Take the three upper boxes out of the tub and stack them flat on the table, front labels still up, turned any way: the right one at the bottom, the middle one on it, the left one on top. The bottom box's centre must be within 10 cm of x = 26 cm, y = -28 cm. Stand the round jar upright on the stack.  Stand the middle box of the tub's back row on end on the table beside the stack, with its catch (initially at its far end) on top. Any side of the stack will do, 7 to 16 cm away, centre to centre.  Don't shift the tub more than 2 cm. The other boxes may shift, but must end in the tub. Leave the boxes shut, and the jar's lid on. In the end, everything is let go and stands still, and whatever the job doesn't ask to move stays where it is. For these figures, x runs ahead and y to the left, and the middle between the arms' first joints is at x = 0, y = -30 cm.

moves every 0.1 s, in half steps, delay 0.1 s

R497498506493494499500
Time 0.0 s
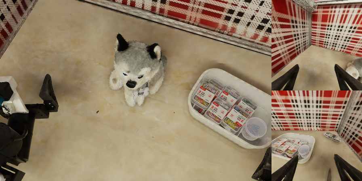C566 R590661279534522591594498465091 L432654326500500600600491500091

R493496510487490496500
R486490523476478493500
R482482533469470489500
R475486537456460488500
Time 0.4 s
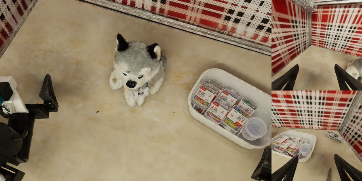C566 R589660281530528591595495471091 L432654326500500600600491500091

R468502536445454486500
R461516532435450487500
R457524528429448487500
R452534524425446486500
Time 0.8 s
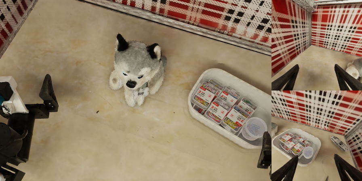C566 R587653291515544589598483492091 L432654326500500600600491500091

R451548520419442486500
R447558515416440486500
R439558514415438488500
R437562511416438486500
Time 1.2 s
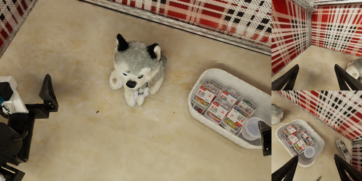C566 R583653301500570572594476523091 L432654326500500600600491500091

R438566504418438488500
R442578497420442488500
R450582491423446488500
R459578483429452487495
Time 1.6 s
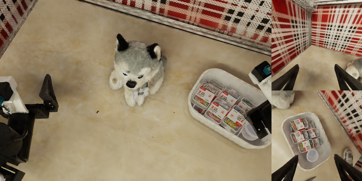C566 R576659312490589544581482555091 L432654326500500600600491500091

R466568478436458489495
R474552464449470493500
R481538457457478495500
R486526451466486498500
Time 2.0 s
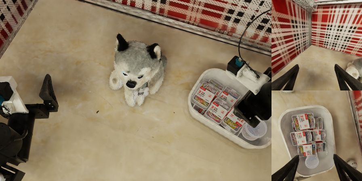C566 R571667316489597522569492572086 L432654326500500600600491500091

R489516462476490499500
R491516466482492499500
R489516473486494500500
R490516479489494500500
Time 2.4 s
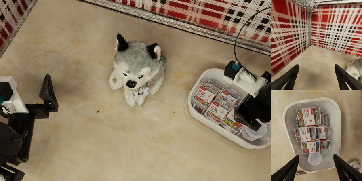C566 R571668313490598515567496574086 L432654326500500600600491500091

R490516479489496500500
R491516483489496500500
R494512486492498500500
R498508493
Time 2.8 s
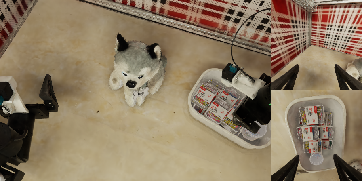C566 R570669312489599511565499576086 L432654326500500600600491500091

hold
hold
hold
hold
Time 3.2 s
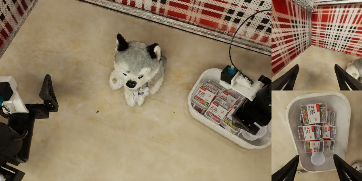C566 R570670311489599509565500576086 L432654326500500600600491500091

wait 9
R499516501
R497530503499500501500
R496542499
R494540500
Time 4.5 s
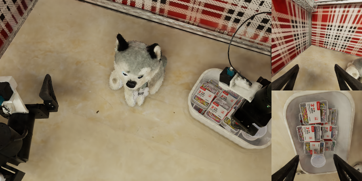C566 R570673311489599508565501576086 L432654326500500600600491500091

R493540499
R493528504
R493506507506500500500
R495498511508500500500
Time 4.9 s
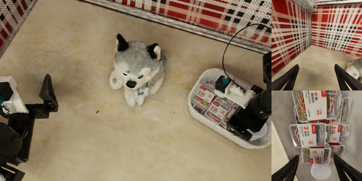C566 R570682309489599504565504576086 L432654326500500600600491500091

R495498509507500498500
R494504506
R494498503
R494500503
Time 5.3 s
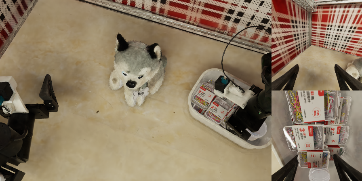C566 R570683310489599506565502576086 L432654326500500600600491500091

R496504502
R496508502
R496508502
R497504500
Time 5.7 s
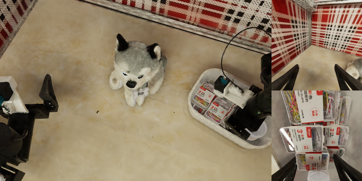C566 R570684311489599507565501576086 L432654326500500600600491500091

R496504499
R497504497
R497504497
R497504497
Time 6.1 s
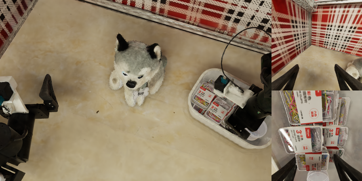C566 R570684311489599508565501576086 L432654326500500600600491500091

R497502497
R496498499
R497496500
R497494500
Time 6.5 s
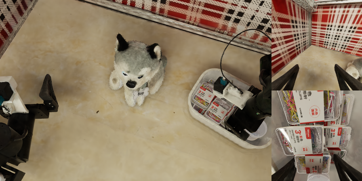C566 R570686311489599507565501576086 L432654326500500600600491500091

R497494500
R500494500
R500494500
R500494500
R500494500501500501495
R500494500501500501495
R500494500501500501490
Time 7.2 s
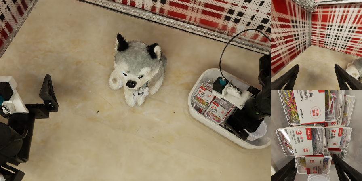C566 R570686311489599507565501576083 L432654326500500600600491500091

R500492500501500501490
R500492503501500501490
R499492501501500501490
R500492503503500500490
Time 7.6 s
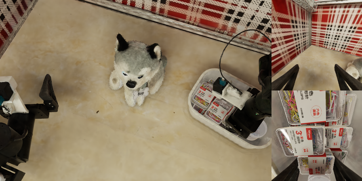C566 R570686311489599507565502576070 L432654326500500600600491500091

R500492503503500500490
R500492503503500500495
R499494501501500501495
R499472501501500501495
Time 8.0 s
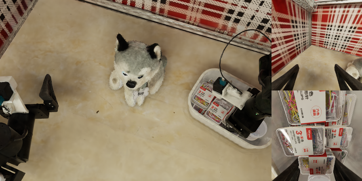C566 R570686311489599507565501576068 L432654326500500600600491500091

R500452500501500501505
R500414503506500500500
R497388500508500500500
R455400468506486500500
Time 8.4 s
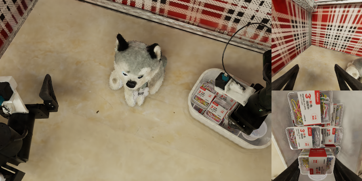C566 R570678312490599510565499576068 L432654326500500600600491500091

R415420435501472501500
R369458405494456500500
R346486406494446500500
R344512412496444502500
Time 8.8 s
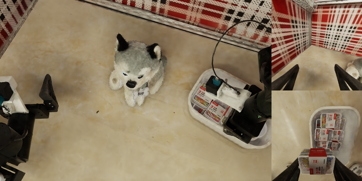C566 R556665301489599509554499584068 L432654326500500600600491500091

R352526417497446500500
R361544423500452500500
R365556427501456501500
R374574435504464501500
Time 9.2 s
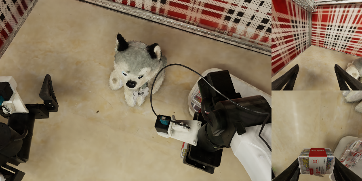C566 R531668284488599501527503596068 L432654326500500600600491500091

R384586445506470503500
R410576464506480503500
R429560482507488504500
R458534504507496504500
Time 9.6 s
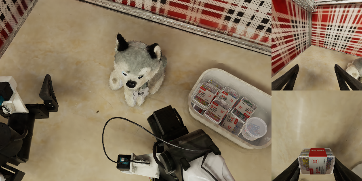C566 R512680271488599497508504600068 L432654326500500600600491500091

R479522510506502503500
R493516510
R499518504
R500518500
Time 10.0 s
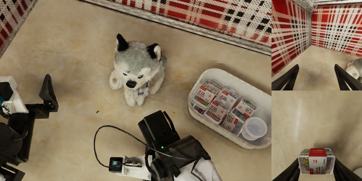C566 R509682273486599501508500600068 L432654326500500600600491500091

R501516499
R501516499
R501514499
R501514499
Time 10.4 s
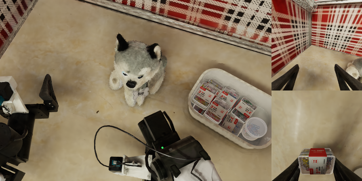C566 R509682273486599502508499600068 L432654326500500600600491500091

R501514496
R501512496
R501506499
hold
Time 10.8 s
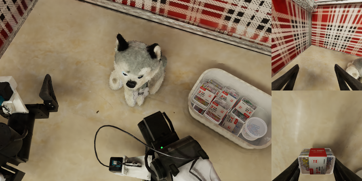C566 R509683272486599500509501600068 L432654326500500600600491500091

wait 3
R493512502
R487522502
R487524502
R489526500
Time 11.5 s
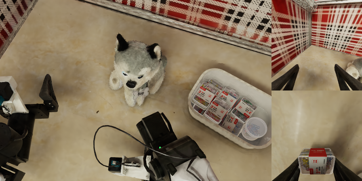C566 R508685273487599500508501600068 L432654326500500600600491500091

R492524500
R493524502
R494522500
R497522500
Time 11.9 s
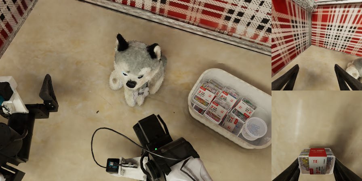C566 R507689273486599500508501600068 L432654326500500600600491500091

R497520500
R497520500
R499516499
R499512499
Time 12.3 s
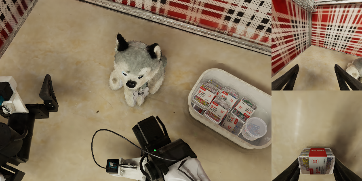C566 R507692273486599500509501600068 L432654326500500600600491500091

R499506499
R499504499
R500504497
R500504497
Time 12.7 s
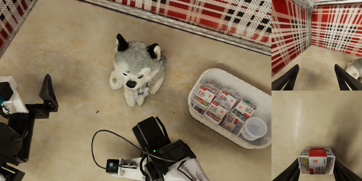C566 R506692273486599500509501600068 L432654326500500600600491500091

R500504497
hold
hold
hold
R503500500500500500519
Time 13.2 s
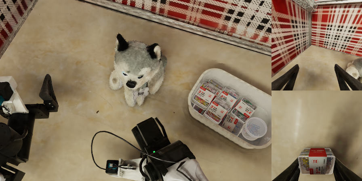C566 R506693273486599500509501600068 L432654326500500600600491500091

R501500501500500500519
R501500501500500500512
hold
hold
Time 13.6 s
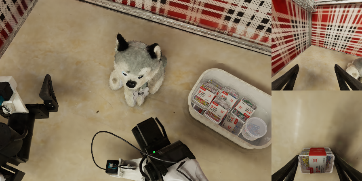C566 R506693273486599500509501600086 L432654326500500600600491500091

hold
R503478500
R503456500
R500420503
R497386506
R512364517506504503500
R529354519504508501500
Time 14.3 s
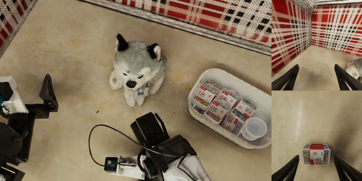C566 R506686273487599499509502600086 L432654326500500600600491500091

R575390544501520501500
R618428565499530501500
R645462580499538501500
R643478587500536503500
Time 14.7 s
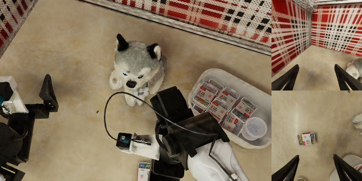C566 R517670283486599505521499598086 L432654326500500600600491500091

R622490595502532504500
R611492601506532506500
R606488609510532507495
R606486612512534508495
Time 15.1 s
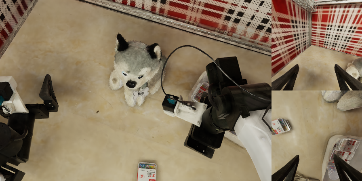C566 R540669301487599510542496591085 L432654326500500600600491500091

R589494598510530510495
R573506580506528508500
R539524540495518509500
R516534515487510507500
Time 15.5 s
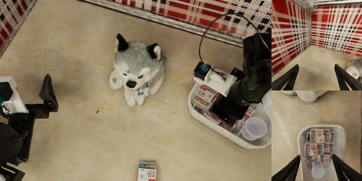C566 R556670318488597520557490582080 L432654326500500600600491500091

R498536490483504506500
R494530480483502506500
R494520478486502506500
R495512482489502506500
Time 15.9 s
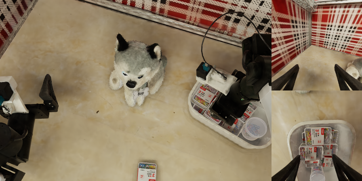C566 R558676318488598513559497581080 L432654326500500600600491500091

R495506487493502504500
R496504490496502504500
R496502493
R496500496
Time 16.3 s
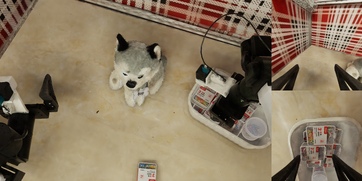C566 R558678317488599509559500581080 L432654326500500600600491500091

R496490502
R497486503
R496488504
R497488503
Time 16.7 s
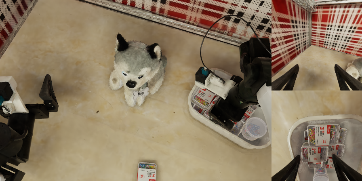C566 R557679316487599508560501580080 L432654326500500600600491500091

R497488503
R500490503
R500490503
R501490501
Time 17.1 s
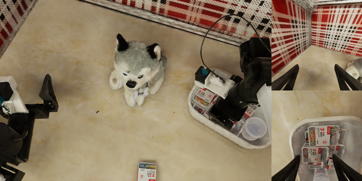C566 R557679316486599508560502580080 L432654326500500600600491500091

R500492503
R500494500
R500494500
R500494500
R501496499
R501496499
R500496500
R499496499
R501496499
hold
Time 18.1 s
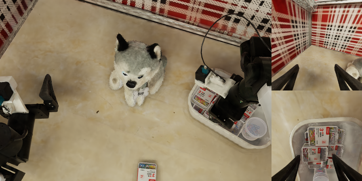C566 R557678317486599509560501580080 L432654326500500600600491500091

hold
hold
R500504497
R500504497
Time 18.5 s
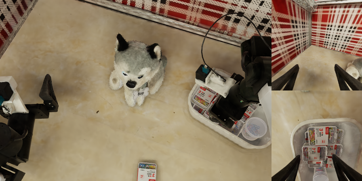C566 R557677317486599510560500580080 L432654326500500600600491500091

hold
hold
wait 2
R500504500
R500510500
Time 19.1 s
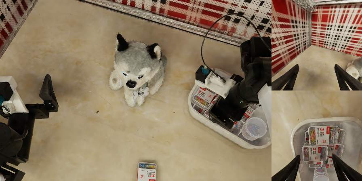C566 R557678316486599509560501580080 L432654326500500600600491500091

R499514501500502500500
R499516504
R502520504
R503520506
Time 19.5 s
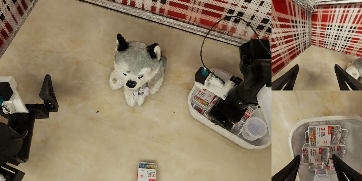C566 R557680316486599509560501580080 L432654326500500600600491500091

R503518506
R503520506
R504526504
R504528504
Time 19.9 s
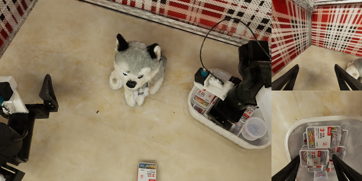C566 R557681316486599510560501580080 L432654326500500600600491500091

R503528506
R503526503
R503524503
R503524503
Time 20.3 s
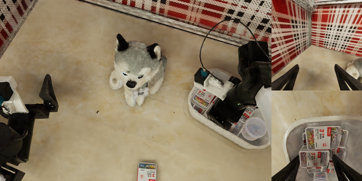C566 R557682317486598510560500580080 L432654326500500600600491500091

R503524503
R503524503
R503524503
R503522503
R503522500
R503518500
R501508499
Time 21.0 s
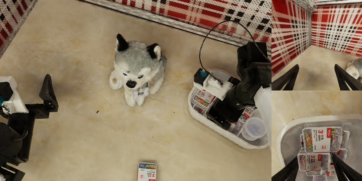C566 R557684317486599510560500580080 L432654326500500600600491500091

R498502496
hold
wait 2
R499498499500502500495
R499498499500502500495
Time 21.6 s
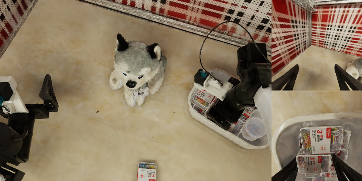C566 R558685318486599510560500580079 L432654326500500600600491500091

R499498499500502500490
R499498499500500500490
R500498497500500500490
R500498497500500500490
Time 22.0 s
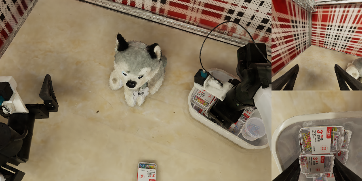C566 R558685317486599510561501579068 L432654326500500600600491500091

R500498497500500500495
R500498497500500500495
R500478497500500500495
R500458500500500500505
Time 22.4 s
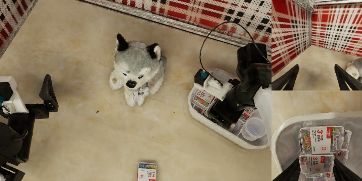C566 R558685317486599510561501579068 L432654326500500600600491500091

R500424500508500500500
R500400506517500500500
R483402478516492501500
R465390458518484501500
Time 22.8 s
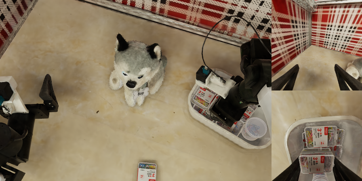C566 R557679317486598511561500579068 L432654326500500600600491500091

R437404426514468500500
R409424413514452500500
R387454398508444500500
R383476397504442501500
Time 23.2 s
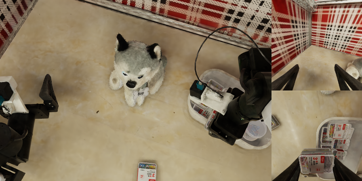C566 R549669300485599507550501587068 L432654326500500600600491500091

R387494404506446503500
R388502409507448504500
R391516423510456504500
R391524437514464505500
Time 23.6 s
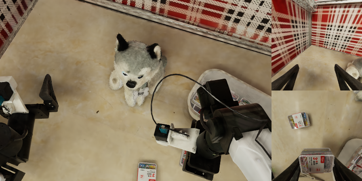C566 R531672280485599497524507597068 L432654326500500600600491500091

R411522462516474507500
R432514482516482507500
R458494509517492508500
R475482520517498508500
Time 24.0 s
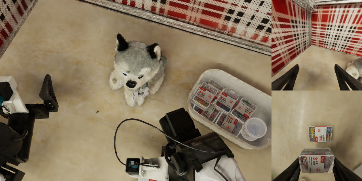C566 R518680269486599494509507599068 L432654326500500600600491500091

R485474522514500508500
R488472516511500505500
R490474513509500505500
R489474512509500505500
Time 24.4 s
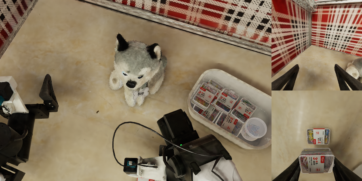C566 R517680271485599497509504600068 L432654326500500600600491500091

R490476510509498505500
R492482509507498504500
R493490507
R494496506
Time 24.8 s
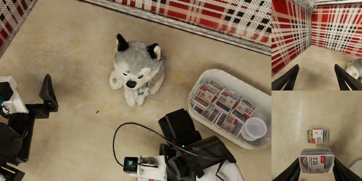C566 R516677271483599500509501600068 L432654326500500600600491500091

R496498504
R497500503
hold
hold
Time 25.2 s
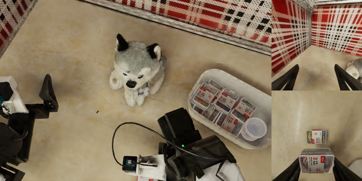C566 R516677272483598501509500600068 L432654326500500600600491500091

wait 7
R487512502
R473518502
R462526502
R462532505
R469530506496506499500
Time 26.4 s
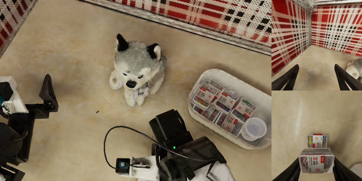C566 R511678271482598501506500600068 L432654326500500600600491500091

R478528509499508499500
R486526509499508499500
R489526506499508499500
R493526504499506499500
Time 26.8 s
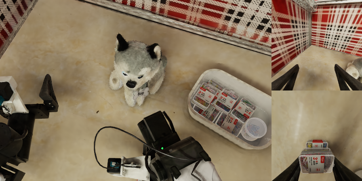C566 R507681272482598501506500600068 L432654326500500600600491500091

R497528503497506497500
R501530501497506497500
R504532498497506497500
R506530497497504497500
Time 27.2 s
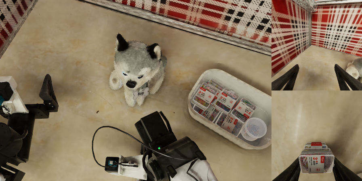C566 R505683273481598502507499600068 L432654326500500600600491500091

R507526493496504496500
R508524491496504496500
R508522491494504494500
R510522490494504494500
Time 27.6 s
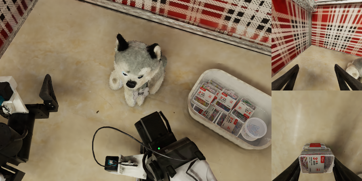C566 R505684274481598503507498600068 L432654326500500600600491500091

R510522490494504494500
R508520491494504494500
R507514493
R504506498
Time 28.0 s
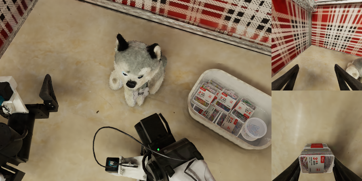C566 R506686273482598501508501600068 L432654326500500600600491500091

R504504498
R504504498
R504504498
R504504498
R504504498
R504504498
R503502497
R503502497
R501502499
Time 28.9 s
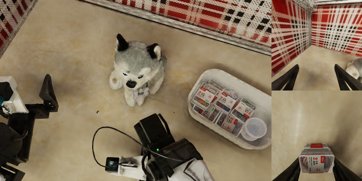C566 R506686273483599501509500600068 L432654326500500600600491500091

hold
R501502499500500500519
R501502499500500500519
R500500500500500500512
R497492506
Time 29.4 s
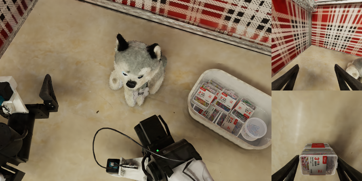C566 R507688272484599500509502600086 L432654326500500600600491500091

R496490507
R495490509
R496466507
R496442507
R503406511503502506500
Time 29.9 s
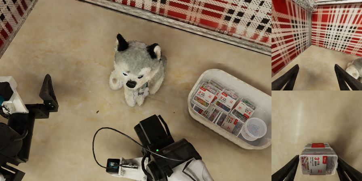C566 R506687272484599500509502600086 L432654326500500600600491500091

R512378511503502506500
R557390535506514511500
R603412563507526518500
R638448585506534522500
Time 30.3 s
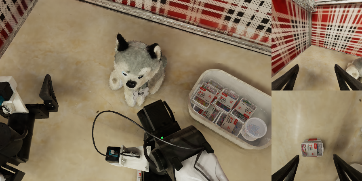C566 R509674278482598504514499599086 L432654326500500600600491500091

R639468597506534525500
R612474615511530529500
R591484625509526531500
R571492637509526531500
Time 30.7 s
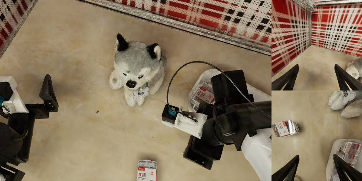C566 R535668296474596514538497592086 L432654326500500600600491500091

R560492640509526531500
R545496621506524528500
R533502598503522525500
R514518558498514520500
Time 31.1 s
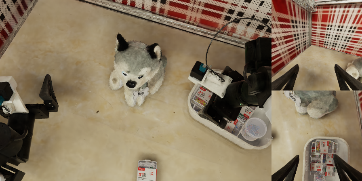C566 R548668320467591526552495585086 L432654326500500600600491500091

R499532533493508516500
R490526507492502512500
R492514500493500510500
R491500497497500509500
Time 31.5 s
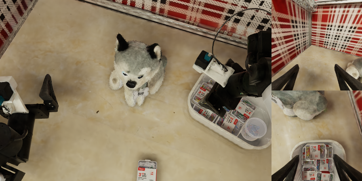C566 R549673327464590526556499583086 L432654326500500600600491500091

R493492502500500508500
R494494500502500507500
R494494500502500507500
R496494502
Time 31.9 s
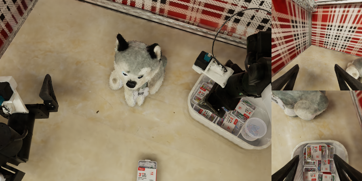C566 R549674326463589525556500583086 L432654326500500600600491500091

R500494503
R502494504
R503494503
R503496503
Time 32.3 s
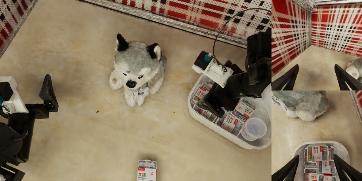C566 R548673326461589525556502583086 L432654326500500600600491500091

R501496501
R500494500
R500494500
R500494500
R500494500
R501506501
R502516504
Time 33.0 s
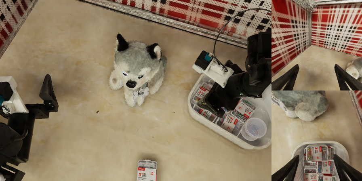C566 R548674327461588525557501582086 L432654326500500600600491500091

R502524507
R502524510
R502520510
R502528507
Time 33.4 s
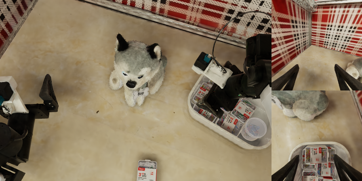C566 R548676327461588526557501582086 L432654326500500600600491500091

R502528504
R502534504
R501528501
R502524504
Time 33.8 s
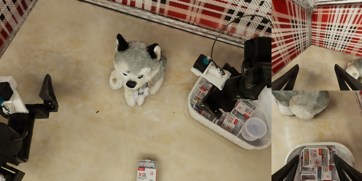C566 R548679328461588526557501582086 L432654326500500600600491500091

R501528501
R501532501
R501528501
R502518504
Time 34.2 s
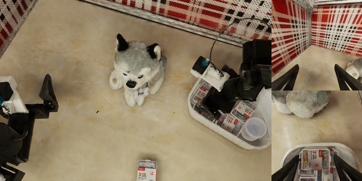C566 R548681328461588526557501582086 L432654326500500600600491500091

R501518501
R501514501
R501514499
R501514499
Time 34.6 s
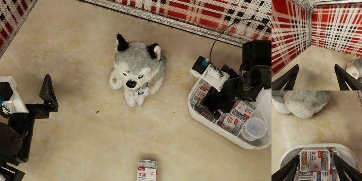C566 R549682328461588527557500582086 L432654326500500600600491500091

R501514499
R501510499
R501510499
R501510499
R501510499
R501510499
R500510500
R499510499
R499508499
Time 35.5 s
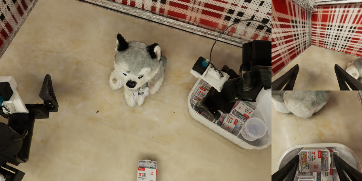C566 R549682328461588526557501582086 L432654326500500600600491500091

R500504500
hold
hold
hold
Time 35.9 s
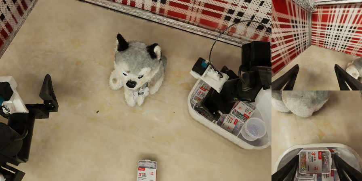C566 R549683328461588526557501582086 L432654326500500600600491500091

hold
R500496500500500500495
R500496500500500500495
R500496500500500500490
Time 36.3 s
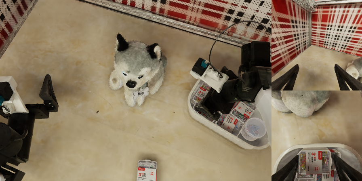C566 R549684328461588526557501582083 L432654326500500600600491500091

R500496500500500500490
R500498500500500500490
R500498500500500500490
R500500500500500500490
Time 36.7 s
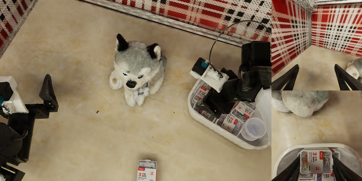C566 R549683328461588525557501582070 L432654326500500600600491500091

R500500500500500500490
R499500501500500500495
R499500501500500500495
R500480500500500500495
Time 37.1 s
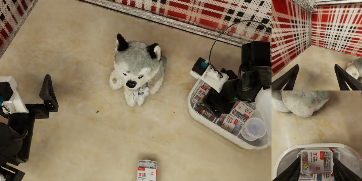C566 R549683328461588525557501582068 L432654326500500600600491500091

R500458500500500500505
R500426497506500500500
R500402492508498500500
R490406455508492500500
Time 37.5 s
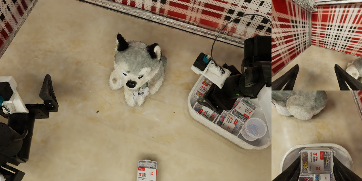C566 R549679329461588526557501582068 L432654326500500600600491500091

R483390431511484500500
R466400393511470500500
R453410381516460501500
R439440364514452503500
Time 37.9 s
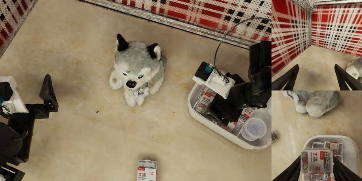C566 R547671315460589520552504586068 L432654326500500600600491500091

R427462356511448503500
R409476361511448503500
R399480365511448503500
R390488384514456505500
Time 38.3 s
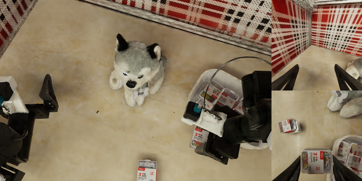C566 R537669290457590508531507595068 L432654326500500600600491500091

R387494401514462505500
R405496429514474505500
R425494451513482507500
R457486478513492507500
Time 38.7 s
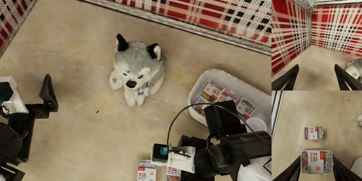C566 R521672273456590500511506599068 L432654326500500600600491500091

R479480493511498505500
R489476500510500507500
R490476496509500505500
R491476492507500504500
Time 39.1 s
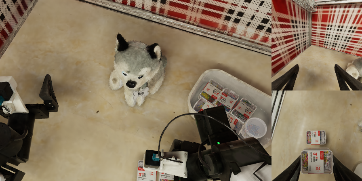C566 R518673273455589501510504599068 L432654326500500600600491500091

R493476490506500506500
R491480492504498504500
R493488496
R494500497
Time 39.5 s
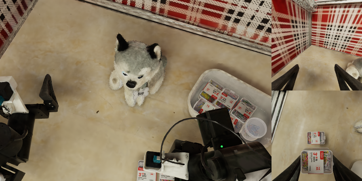C566 R518670272454589504510500600068 L432654326500500600600491500091

R497502497
hold
hold
hold
R501504499
R501504499
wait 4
R484510499
R469518501
R453524505
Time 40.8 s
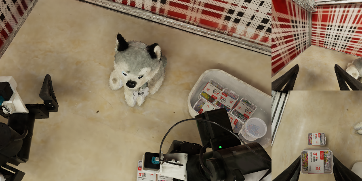C566 R516670271453588503509501600068 L432654326500500600600491500091

R451528511
R461530515500506500500
R473528516501508499500
R481526517503508497500
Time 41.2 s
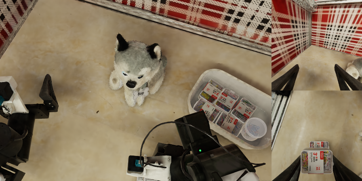C566 R508673271452588502507502600068 L432654326500500600600491500091

R485526516503506497500
R488526516501504496500
R495522514501504496500
R500522514501504496500
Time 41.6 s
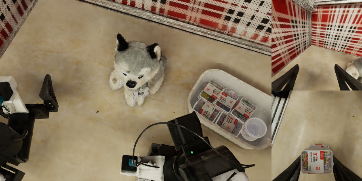C566 R505675271452588502508502600068 L432654326500500600600491500091

R502524513504504496500
R503528511504504496500
R504528510501504496500
R505520513503504494500
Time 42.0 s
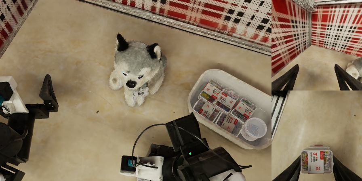C566 R505677271452587502508502600068 L432654326500500600600491500091

R503514514503502494500
R505512513503502494500
R505512513503502494500
R505512513503502494500
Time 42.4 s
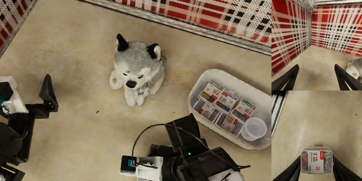C566 R505678271452588502509502600068 L432654326500500600600491500091

R503508511
R502504510
R502504507
R502504507
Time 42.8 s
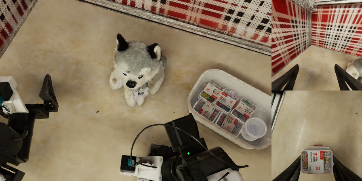C566 R505679272453588503509502600068 L432654326500500600600491500091

R502504507
R503504506
R502502504
R503502503
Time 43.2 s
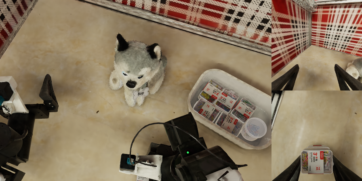C566 R505679273453588503510502600068 L432654326500500600600491500091

R501502501
R501502501
hold
R501502501500500500519
R501502501501500501519
R500498497500500503512
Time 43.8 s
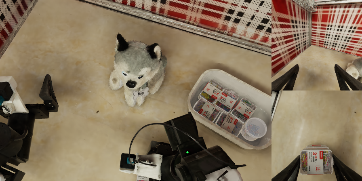C566 R505680273455589504510500599080 L432654326500500600600491500091

R498492493
R498492490
R500492489
R500470492
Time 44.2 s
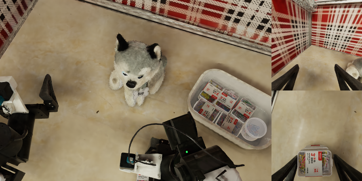C566 R505681274455589505510500599086 L432654326500500600600491500091

R498448493
R503410497500500503500
R506376506501500501500
R554394524498510493500
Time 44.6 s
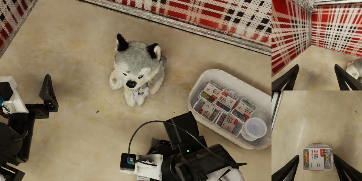C566 R505675273455589503510501599086 L432654326500500600600491500091

R607430536494520483500
R652478540487528473500
R668504541482530466500
R664516543481528462495
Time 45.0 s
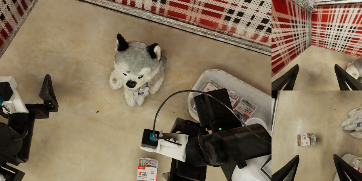C566 R521662282460591510522499598086 L432654326500500600600491500091

R662522544481526462495
R664522543481528462495
R665518544481528462500
R666516543481528462500
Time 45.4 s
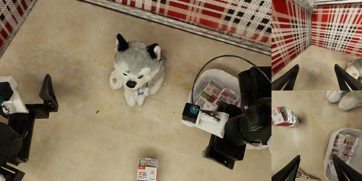C566 R547664293477597510538499592081 L432654326500500600600491500091

R665518541479528464500
R648522531479526467500
R631526520478522471500
R586536499475514479500
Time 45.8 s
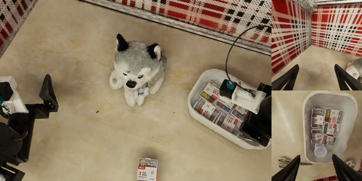C566 R572665304495599509552495585080 L432654326500500600600491500091

R551544488474510486500
R523538475477504492500
R512524478483504495500
R507510484490502496500
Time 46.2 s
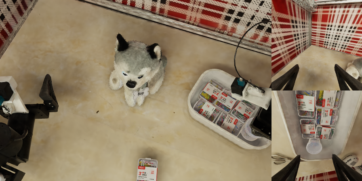C566 R580670305501600502556498583080 L432654326500500600600491500091

R505508489491502497500
R507508490491502497500
R505508491493502496500
R504510493494502497500
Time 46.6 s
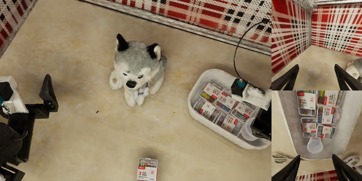C566 R581670304502600500556499583080 L432654326500500600600491500091

R503510491494502497500
R501508493
R500508494
R500508497
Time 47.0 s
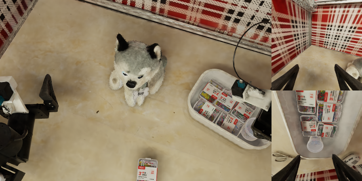C566 R582671303503600499556499583080 L432654326500500600600491500091

R499504499
hold
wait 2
R502516504
R503530508
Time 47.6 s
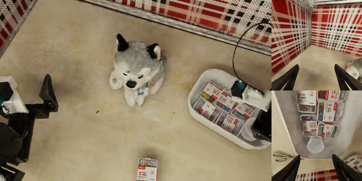C566 R582672303503600497556500583080 L432654326500500600600491500091

R503540508
R500542511
R502526513
R502512518508500500495
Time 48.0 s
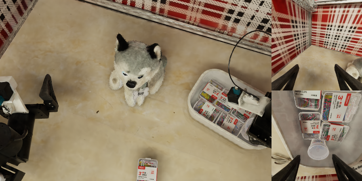C566 R581679301502600493556505582080 L432654326500500600600491500091

R502504521511500500495
R500506517511500500500
R499504513508500500500
R500498514511500500495
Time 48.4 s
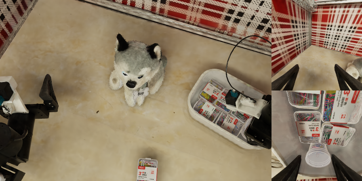C566 R581684301502600493557505582076 L432654326500500600600491500091

R500490517511500500495
R499494513511500500500
R499488516511500500500
R499484513511500500500
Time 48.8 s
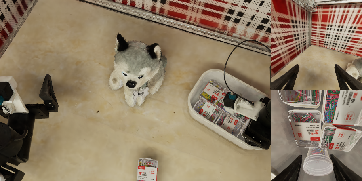C566 R581687301502600493557505582071 L432654326500500600600491500091

R499476513508498500500
R499472510508498500500
R499470510508500500500
R499470510508500500500
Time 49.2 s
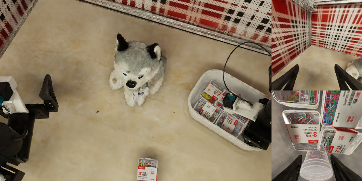C566 R581688302502600493557504582071 L432654326500500600600491500091

R499470510508500500500
R499472510508500500500
R500472508508500500500
R500474508508500500500
R499482507
R499496504
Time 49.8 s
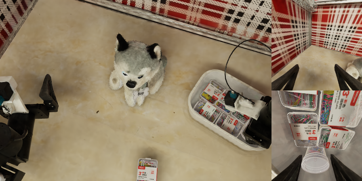C566 R582685303503600497557501582071 L432654326500500600600491500091

R499506501
R499510501
R499510501
R499508499
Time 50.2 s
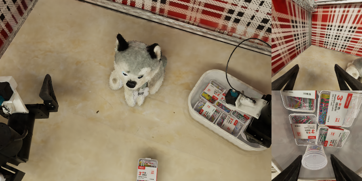C566 R582684303503600498557500582071 L432654326500500600600491500091

R499508499
R500508497
R500506497
R500506497
R499506499
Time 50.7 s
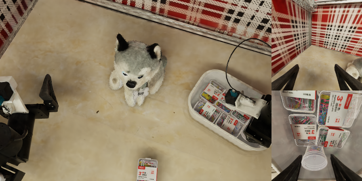C566 R581684303503600498557500582071 L432654326500500600600491500091

R500504500
R500504500
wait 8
R500504500499500501495
R500502500499500501495
R500502500499500501490
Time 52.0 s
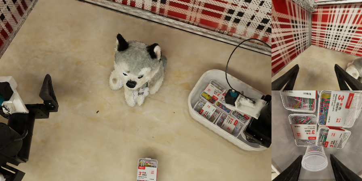C566 R581684303502600498557500582068 L432654326500500600600491500091

R499500499500500500490
R500498500500500500490
R501498501500500500490
R501498501501500499490
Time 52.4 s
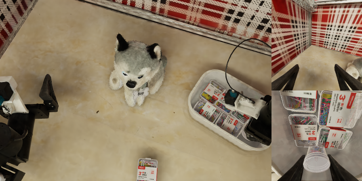C566 R581685303502600497557501582056 L432654326500500600600491500091

R500498500501500499490
R500498500501500499495
R503500500500500500495
R503478500500500500495
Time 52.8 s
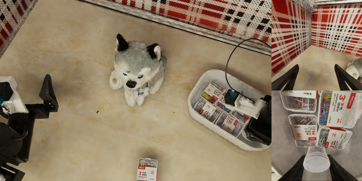C566 R581685303502600497557501582056 L432654326500500600600491500091

R501458501501500499505
R499424501506498497500
R500404497508498497500
R496386493513498498500
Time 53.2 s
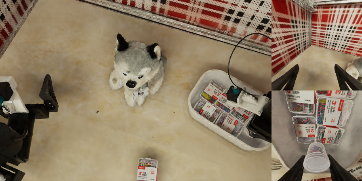C566 R581679304502600499557500582056 L432654326500500600600491500091

R493364490518498495500
R448374467514486497500
R403390446508474497500
R360426427500464497500
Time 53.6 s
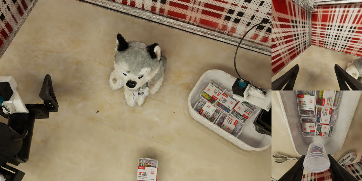C566 R579666302503600504555495583056 L432654326500500600600491500091

R341456426496458499500
R346478427494458497500
R358482431496462499500
R363480432499466499500
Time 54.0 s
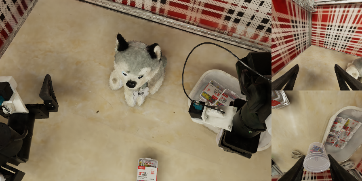C566 R552661290502600498534501594056 L432654326500500600600491500091

R361474431503468500500
R364472434506474500500
R368472435507478501500
R400474451507488501500
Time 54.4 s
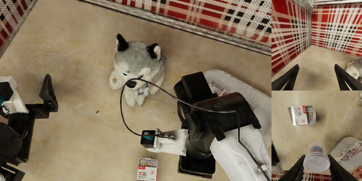C566 R527661278504600495514504599056 L432654326500500600600491500091

R427478461507494501500
R466480478507500501500
R490478490507504501500
R503476497507504501500
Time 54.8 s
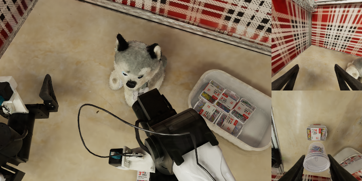C566 R515661272504600496508504600056 L432654326500500600600491500091

R504476498507502501500
R504476498507502501500
R504476498507502501500
R504478498507502501500
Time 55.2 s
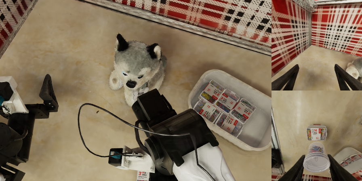C566 R515661272504600497509503600056 L432654326500500600600491500091

R504486498
R503498500
R501504501
R501506501
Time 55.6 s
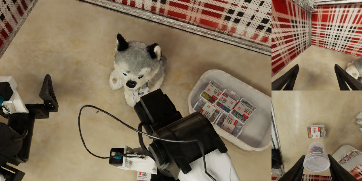C566 R515658272503600500510500600056 L432654326500500600600491500091

R501506501
R500506500
R499504501
hold
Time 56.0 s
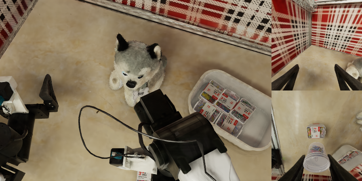C566 R515658272503600500510500600056 L432654326500500600600491500091

hold
R486510503
R473518505
R462528505
R455534507
R456530508500502500500
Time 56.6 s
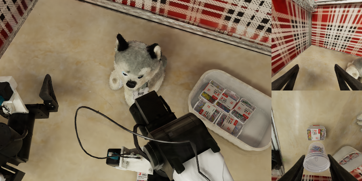C566 R513660272504600499510500600056 L432654326500500600600491500091

R465526511
R473522511
R478520509
R482518507
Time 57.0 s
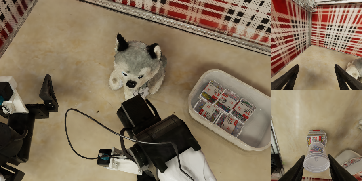C566 R508663273504600499511500599056 L432654326500500600600491500091

R485524505
R489528503
R492532500
R494530497
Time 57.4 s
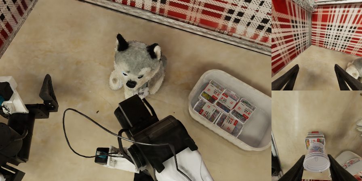C566 R507665274503600501511499599056 L432654326500500600600491500091

R494524497
R493518499
R494516497
R494516497
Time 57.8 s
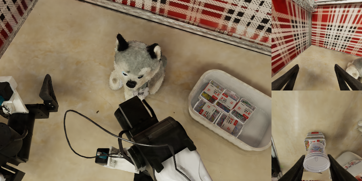C566 R507666274503600501511499599056 L432654326500500600600491500091

R496516496
R496514496
R497510497
R497506497
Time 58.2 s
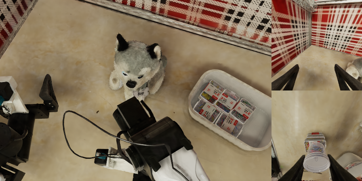C566 R507667274503600500511499599056 L432654326500500600600491500091

R497506497
R499506499
R499506499
R499506499
R499506499
R499504499
R499504499
R499504499
R499504499
R499504499497500500525
R499504499497500500525
R499498499499500501516
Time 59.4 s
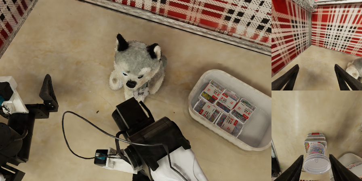C566 R506669273504600499511501599072 L432654326500500600600491500091

R500480500
R501476501504500504500
R501476501506500503500
R503452503506500503500
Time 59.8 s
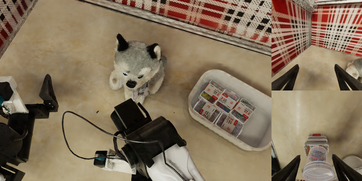C566 R506671273505600497511503599080 L432654326500500600600491500091

R503430503507500504500
R510400507509508505500
R520382508509516505500
R551412516504546507500
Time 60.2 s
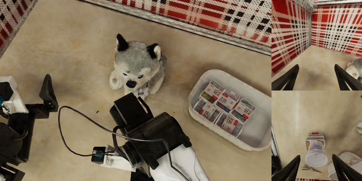C566 R505662274502600501511499599080 L432654326500500600600491500091

R580450524502572510500
R605490532497592511500
R606508537499600513500
R593512547503600514500
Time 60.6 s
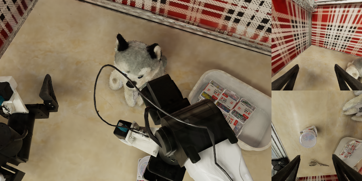C566 R518653278498600502544499590080 L432654326500500600600491500091

R583508557509600517500
R581506569512602517500
R584506574515604517500
R583510584515604517495
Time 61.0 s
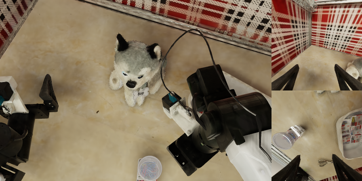C566 R533656285494600505582502557080 L432654326500500600600491500091

R581518591513604518495
R580526604513604518490
R581536618513604518492
R581540627513604518490
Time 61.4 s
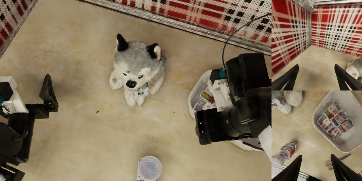C566 R547657296492599514599507508071 L432654326500500600600491500091

R581540630513604518492
R581546627513598515490
R578556618510592512493
R566572588503568508495
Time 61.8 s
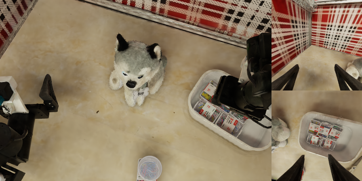C566 R558662315492597524591517461058 L432654326500500600600491500091

R555582558499546504500
R545584529492528500500
R540576525494516497500
R532552525498510496500
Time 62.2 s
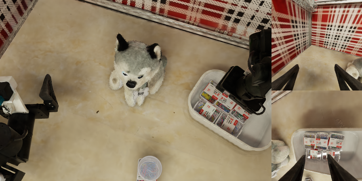C566 R564673322493597524579520442055 L432654326500500600600491500091

R527534518500506494500
R523520516503504494500
R522516512503504494500
R521518509501504493500
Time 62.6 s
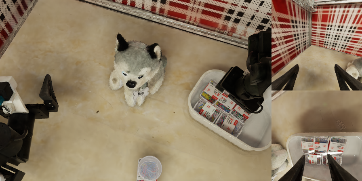C566 R565676324493597523578520441055 L432654326500500600600491500091

R521518509501504493500
R520518508500504494500
R516518507
R510514504
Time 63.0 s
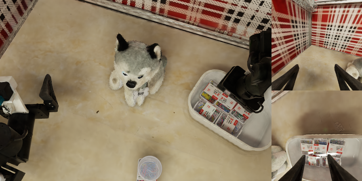C566 R566677324495597524578519440055 L432654326500500600600491500091

R504504504
R499492504
R499488504
R497492503
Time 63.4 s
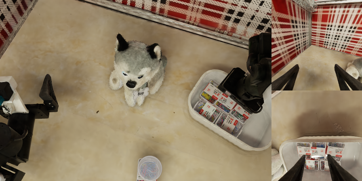C566 R568679325496597523577518439055 L432654326500500600600491500091

R497496500
hold
hold
R498502496
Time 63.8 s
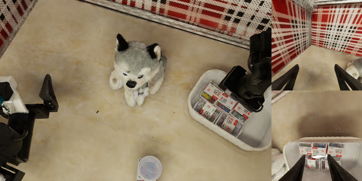C566 R568678326496597524577518439055 L432654326500500600600491500091

R497504494
R497504494
R499514501500502500500
R502524504
R502532507
R503530511503504500500
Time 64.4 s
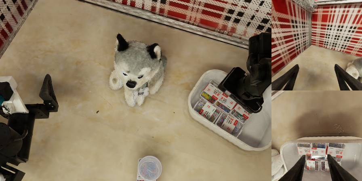C566 R568679325496597523577518439055 L432654326500500600600491500091

R502532510500502500500
R500532508
R500534506499500501500
R500530506
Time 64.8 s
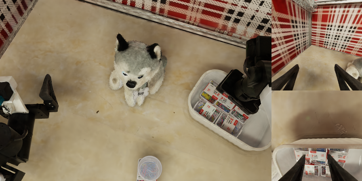C566 R568684325496597522576517438055 L432654326500500600600491500091

R500522506
R499518504
R500514503
R499514501
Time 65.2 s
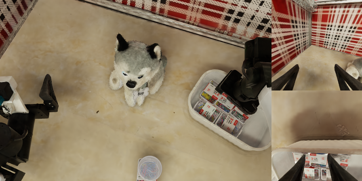C566 R568685326496597523576518438055 L432654326500500600600491500091

R499514501
R499514501
R499514501
R503512497497500503509
R507510496497500503509
R511510491496498504515
R514508486493498504510
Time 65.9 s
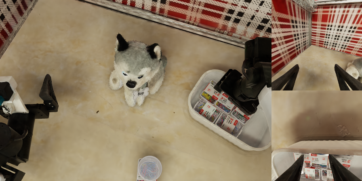C566 R568685326496597523576518438065 L432654326500500600600491500091

R515508484493498504514
R514508483493498504509
R508506486493496504505
R504506487494496503500
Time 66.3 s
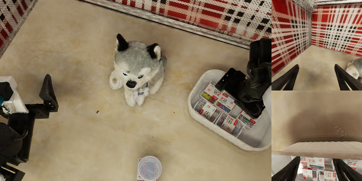C566 R570686326495597522575519437081 L432654326500500600600491500091

R501504487494496503500
R500502492496496502500
R500502492496496502500
R500500492
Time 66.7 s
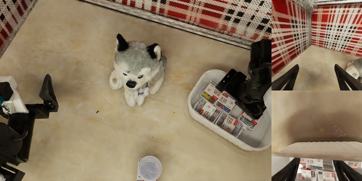C566 R570686325494598521575518437081 L432654326500500600600491500091

R501500493
R503496497
R501496501
R501496501
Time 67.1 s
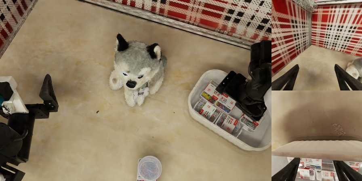C566 R570687324494598519576517437081 L432654326500500600600491500091

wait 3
R500506503
R499516501499500501500
R499524501
R499532501497498503500
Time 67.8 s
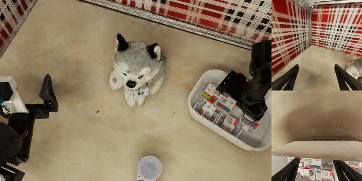C566 R571687324493598519576517437081 L432654326500500600600491500091

R500528503
R500522500
R500520500
R500520500
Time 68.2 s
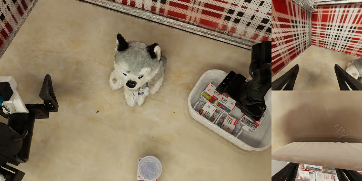C566 R570688324491598519576519438081 L432654326500500600600491500091

R499520499
R499520499
R500520497
R504518496497500500495
R507514493496500502495
R510514487493500502490
R514510483492502500490
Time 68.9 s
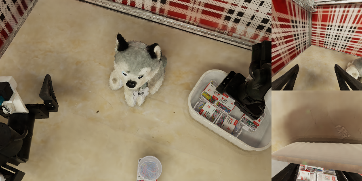C566 R570688325490597520576521439075 L432654326500500600600491500091

R518510478490502499490
R522508474490502499490
R521510473489502500490
R519512471487500499491
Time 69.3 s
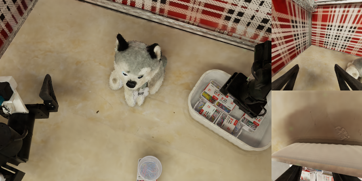C566 R571688325488597521576522439060 L432654326500500600600491500091

R515512473489500497494
R509500479491500497500
R507492484494500497500
R507492484494500497500
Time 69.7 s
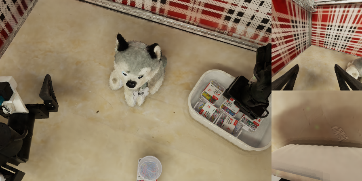C566 R572691324488598518576521438053 L432654326500500600600491500091

R507492484494500497500
R507492484494502497500
R507492487
R507492490
R507490496
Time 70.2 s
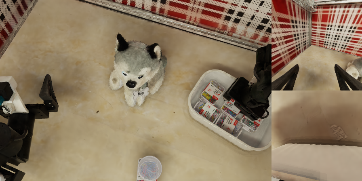C566 R572691322488598516576520438053 L432654326500500600600491500091

R506490494
R504492496
R504492496
R503492497
R503492500
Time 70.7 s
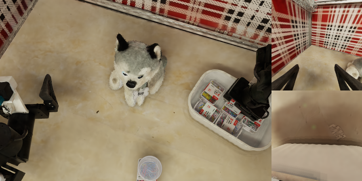C566 R573691322489598515576518438052 L432654326500500600600491500091

R501492501
R499490504
R497490506
R496490507
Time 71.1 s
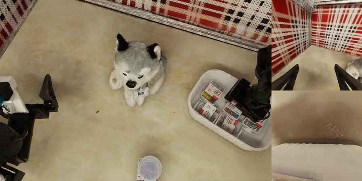C566 R574691321489598514576517437052 L432654326500500600600491500091

R496492507
R499492507503500494500
R499494507501500487500
R499494507500500480500
R500494508501500476500
R497494511501500482495
R495496511503498489495
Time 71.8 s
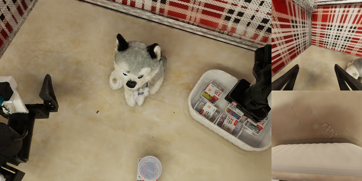C566 R575691320497599512576510436051 L432654326500500600600491500091

R493496513503498494490
R492502512503498497495
R489502514504498498495
R489492514506498500495
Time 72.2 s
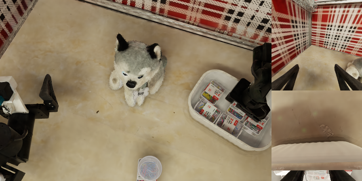C566 R576689320501599511576507436050 L432654326500500600600491500091

R488476516508498500505
R489452512511498497500
R492430506514498494500
R490388499524498487500
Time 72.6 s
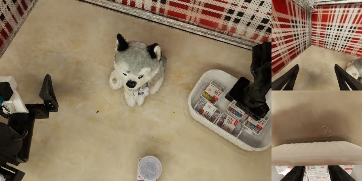C566 R575688320502599512577507436050 L432654326500500600600491500091

R489346495535496481500
R477344492548484485500
R465360497558470492500
R452398495562452501500
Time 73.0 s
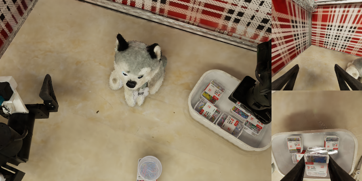C566 R573671314508597522579508439050 L432654326500500600600491500091

R442422503567436508500
R427432505574422512500
R420426506580414515500
R411418503588410515500
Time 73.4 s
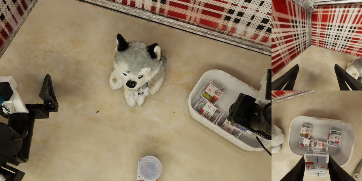C566 R565665305495590543591522465050 L432654326500500600600491500091

R411410501592410516500
R405416489597410515500
R398422480598410513500
R392430469602412512500
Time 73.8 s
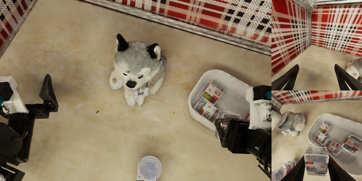C566 R553662299466572561593535510050 L432654326500500600600491500091

R390434459605414512500
R397442457604420510500
R403446457604424510500
R421466466595432508500
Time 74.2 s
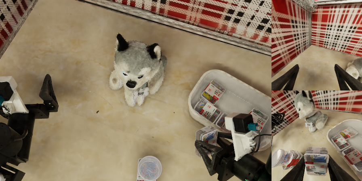C566 R539663290440545565580532552050 L432654326500500600600491500091

R431498470585438507500
R450528477569450505500
R464542482561460503500
R476526485554468502500
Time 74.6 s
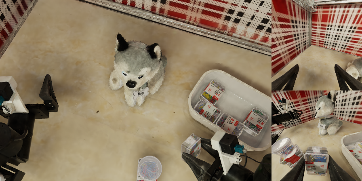C566 R532672288423525559564519575050 L432654326500500600600491500091

R483508486548474499500
R487482490542480499500
R488470492535484498500
R491470495527488498500
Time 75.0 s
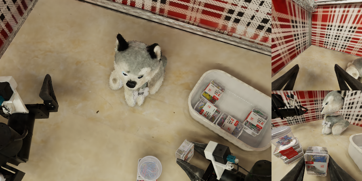C566 R530678287419518555557510581050 L432654326500500600600491500091

R493478493521488498500
R493482493517490500500
R493484493516490498500
R496490493513492498500
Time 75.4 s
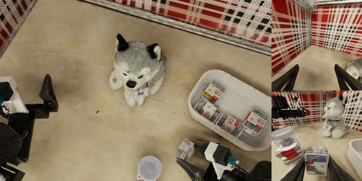C566 R529676287417514554555505583050 L432654326500500600600491500091

R497496494507494498500
hold
hold
hold
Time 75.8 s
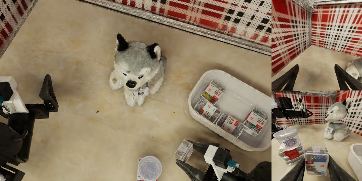C566 R528674286415512552552501585050 L432654326500500600600491500091

hold
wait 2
R501514501499502501509
R501524501
R501534501
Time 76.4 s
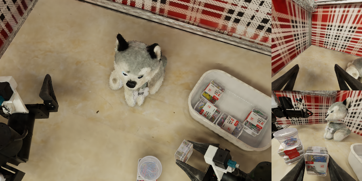C566 R528676286415512552552501585050 L432654326500500600600491500091

R503530503
R503514506
R506508503
R506506500
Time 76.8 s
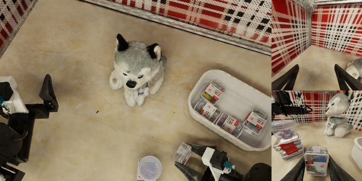C566 R529681286415513552552502585050 L432654326500500600600491500091

R504508498
R508506494
R510502493
R510502493
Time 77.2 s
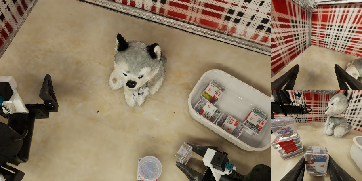C566 R530682286416512552553500585050 L432654326500500600600491500091

R510504490
R508506486
R505506486
R501504487
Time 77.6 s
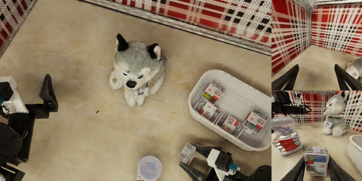C566 R532682286416512553553500585050 L432654326500500600600491500091

R497504489
R497504489
R497504489
R496504490
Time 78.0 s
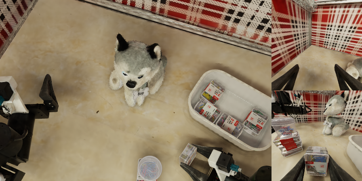C566 R532682285416512553553500585050 L432654326500500600600491500091

R497504492
R498504496
R498504496
R499504499
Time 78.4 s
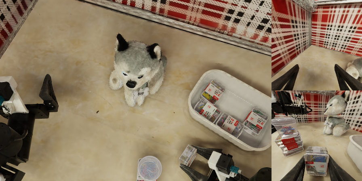C566 R532682285416512553553500585050 L432654326500500600600491500091

R499504499
R499504499
R499504499
R499504499
R499504499
R499504499
R499504499
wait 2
R501508499
R501514499
R506514497
R508514494
R513510493
R514504494
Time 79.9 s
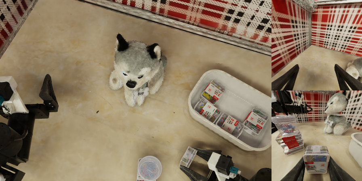C566 R532684284415512552553501585049 L432654326500500600600491500091

R515504493
R514504494
R511504497
R508502500
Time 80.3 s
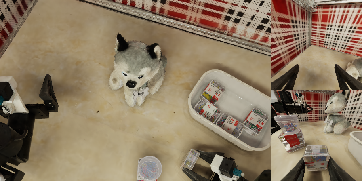C566 R534684282415512552552502585049 L432654326500500600600491500091

R507502501
R507502501
R506502503
R506500503
R503500503
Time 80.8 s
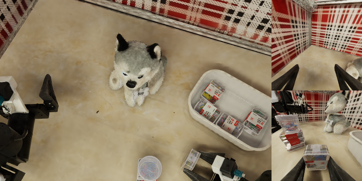C566 R534685282415512551552502585049 L432654326500500600600491500091

R503500503
R503500503
R503498503
R502498504
R502498504
hold
R502498504
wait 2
R501498501501500499523
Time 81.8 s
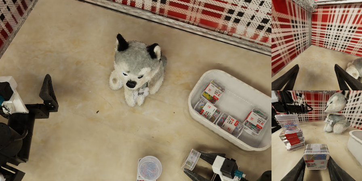C566 R534685282415512552552502585049 L432654326500500600600491500091

R501498501501500499523
R499496501501500499513
R497496500
R497494500
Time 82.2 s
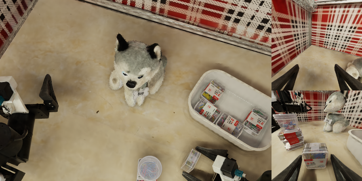C566 R535685282416513553553502585072 L432654326500500600600491500091

R497494500
R500476500
R503460497
R508424494
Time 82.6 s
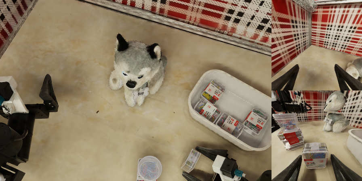C566 R535685282416513553553502585072 L432654326500500600600491500091

R511398491
R512406490497498497500
R511426488491496495500
R508462486483496492500
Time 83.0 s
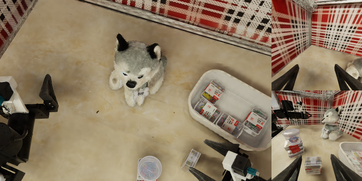C566 R537668283417512555554496584072 L432654326500500600600491500091

R507478487477496489500
R505484489477496486500
R507486490477498484500
R510486490475500479500
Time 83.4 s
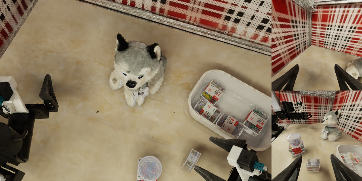C566 R538661283418521553553497585072 L432654326500500600600491500091

R512488490473500477500
R514482488473500474500
R514480486471500472500
R512486481473500474500
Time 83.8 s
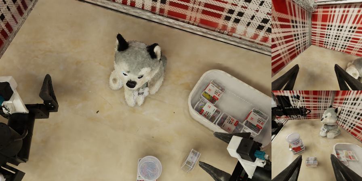C566 R540657284421535551553497585072 L432654326500500600600491500091

R508488480475500477500
R502498477480498486500
R500500480487498493500
R497496486491498497500
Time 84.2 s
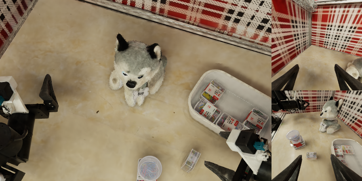C566 R543656283426548547554500584072 L432654326500500600600491500091

R497490492
R497486497
R497484500
R497484500
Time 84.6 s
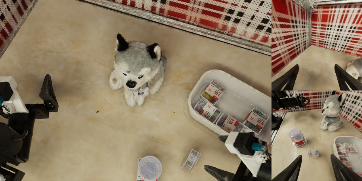C566 R543657281427551545553502585072 L432654326500500600600491500091

R497488500
R497490500
R497496500
hold
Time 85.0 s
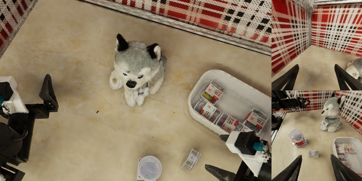C566 R543655282427551545553501585072 L432654326500500600600491500091

hold
hold
hold
hold
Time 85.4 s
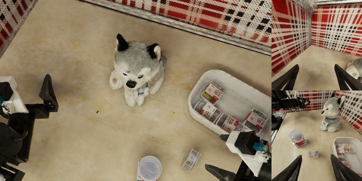C566 R543655282427551545553501585072 L432654326500500600600491500091

hold
hold
hold
hold
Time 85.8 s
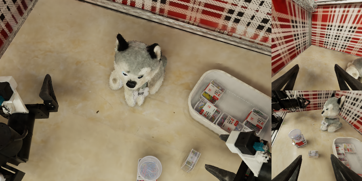C566 R543655282427551545553501585072 L432654326500500600600491500091

hold
hold
hold
hold
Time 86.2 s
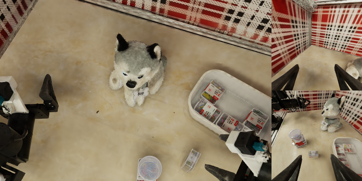C566 R543655282427551545553501585072 L432654326500500600600491500091

done
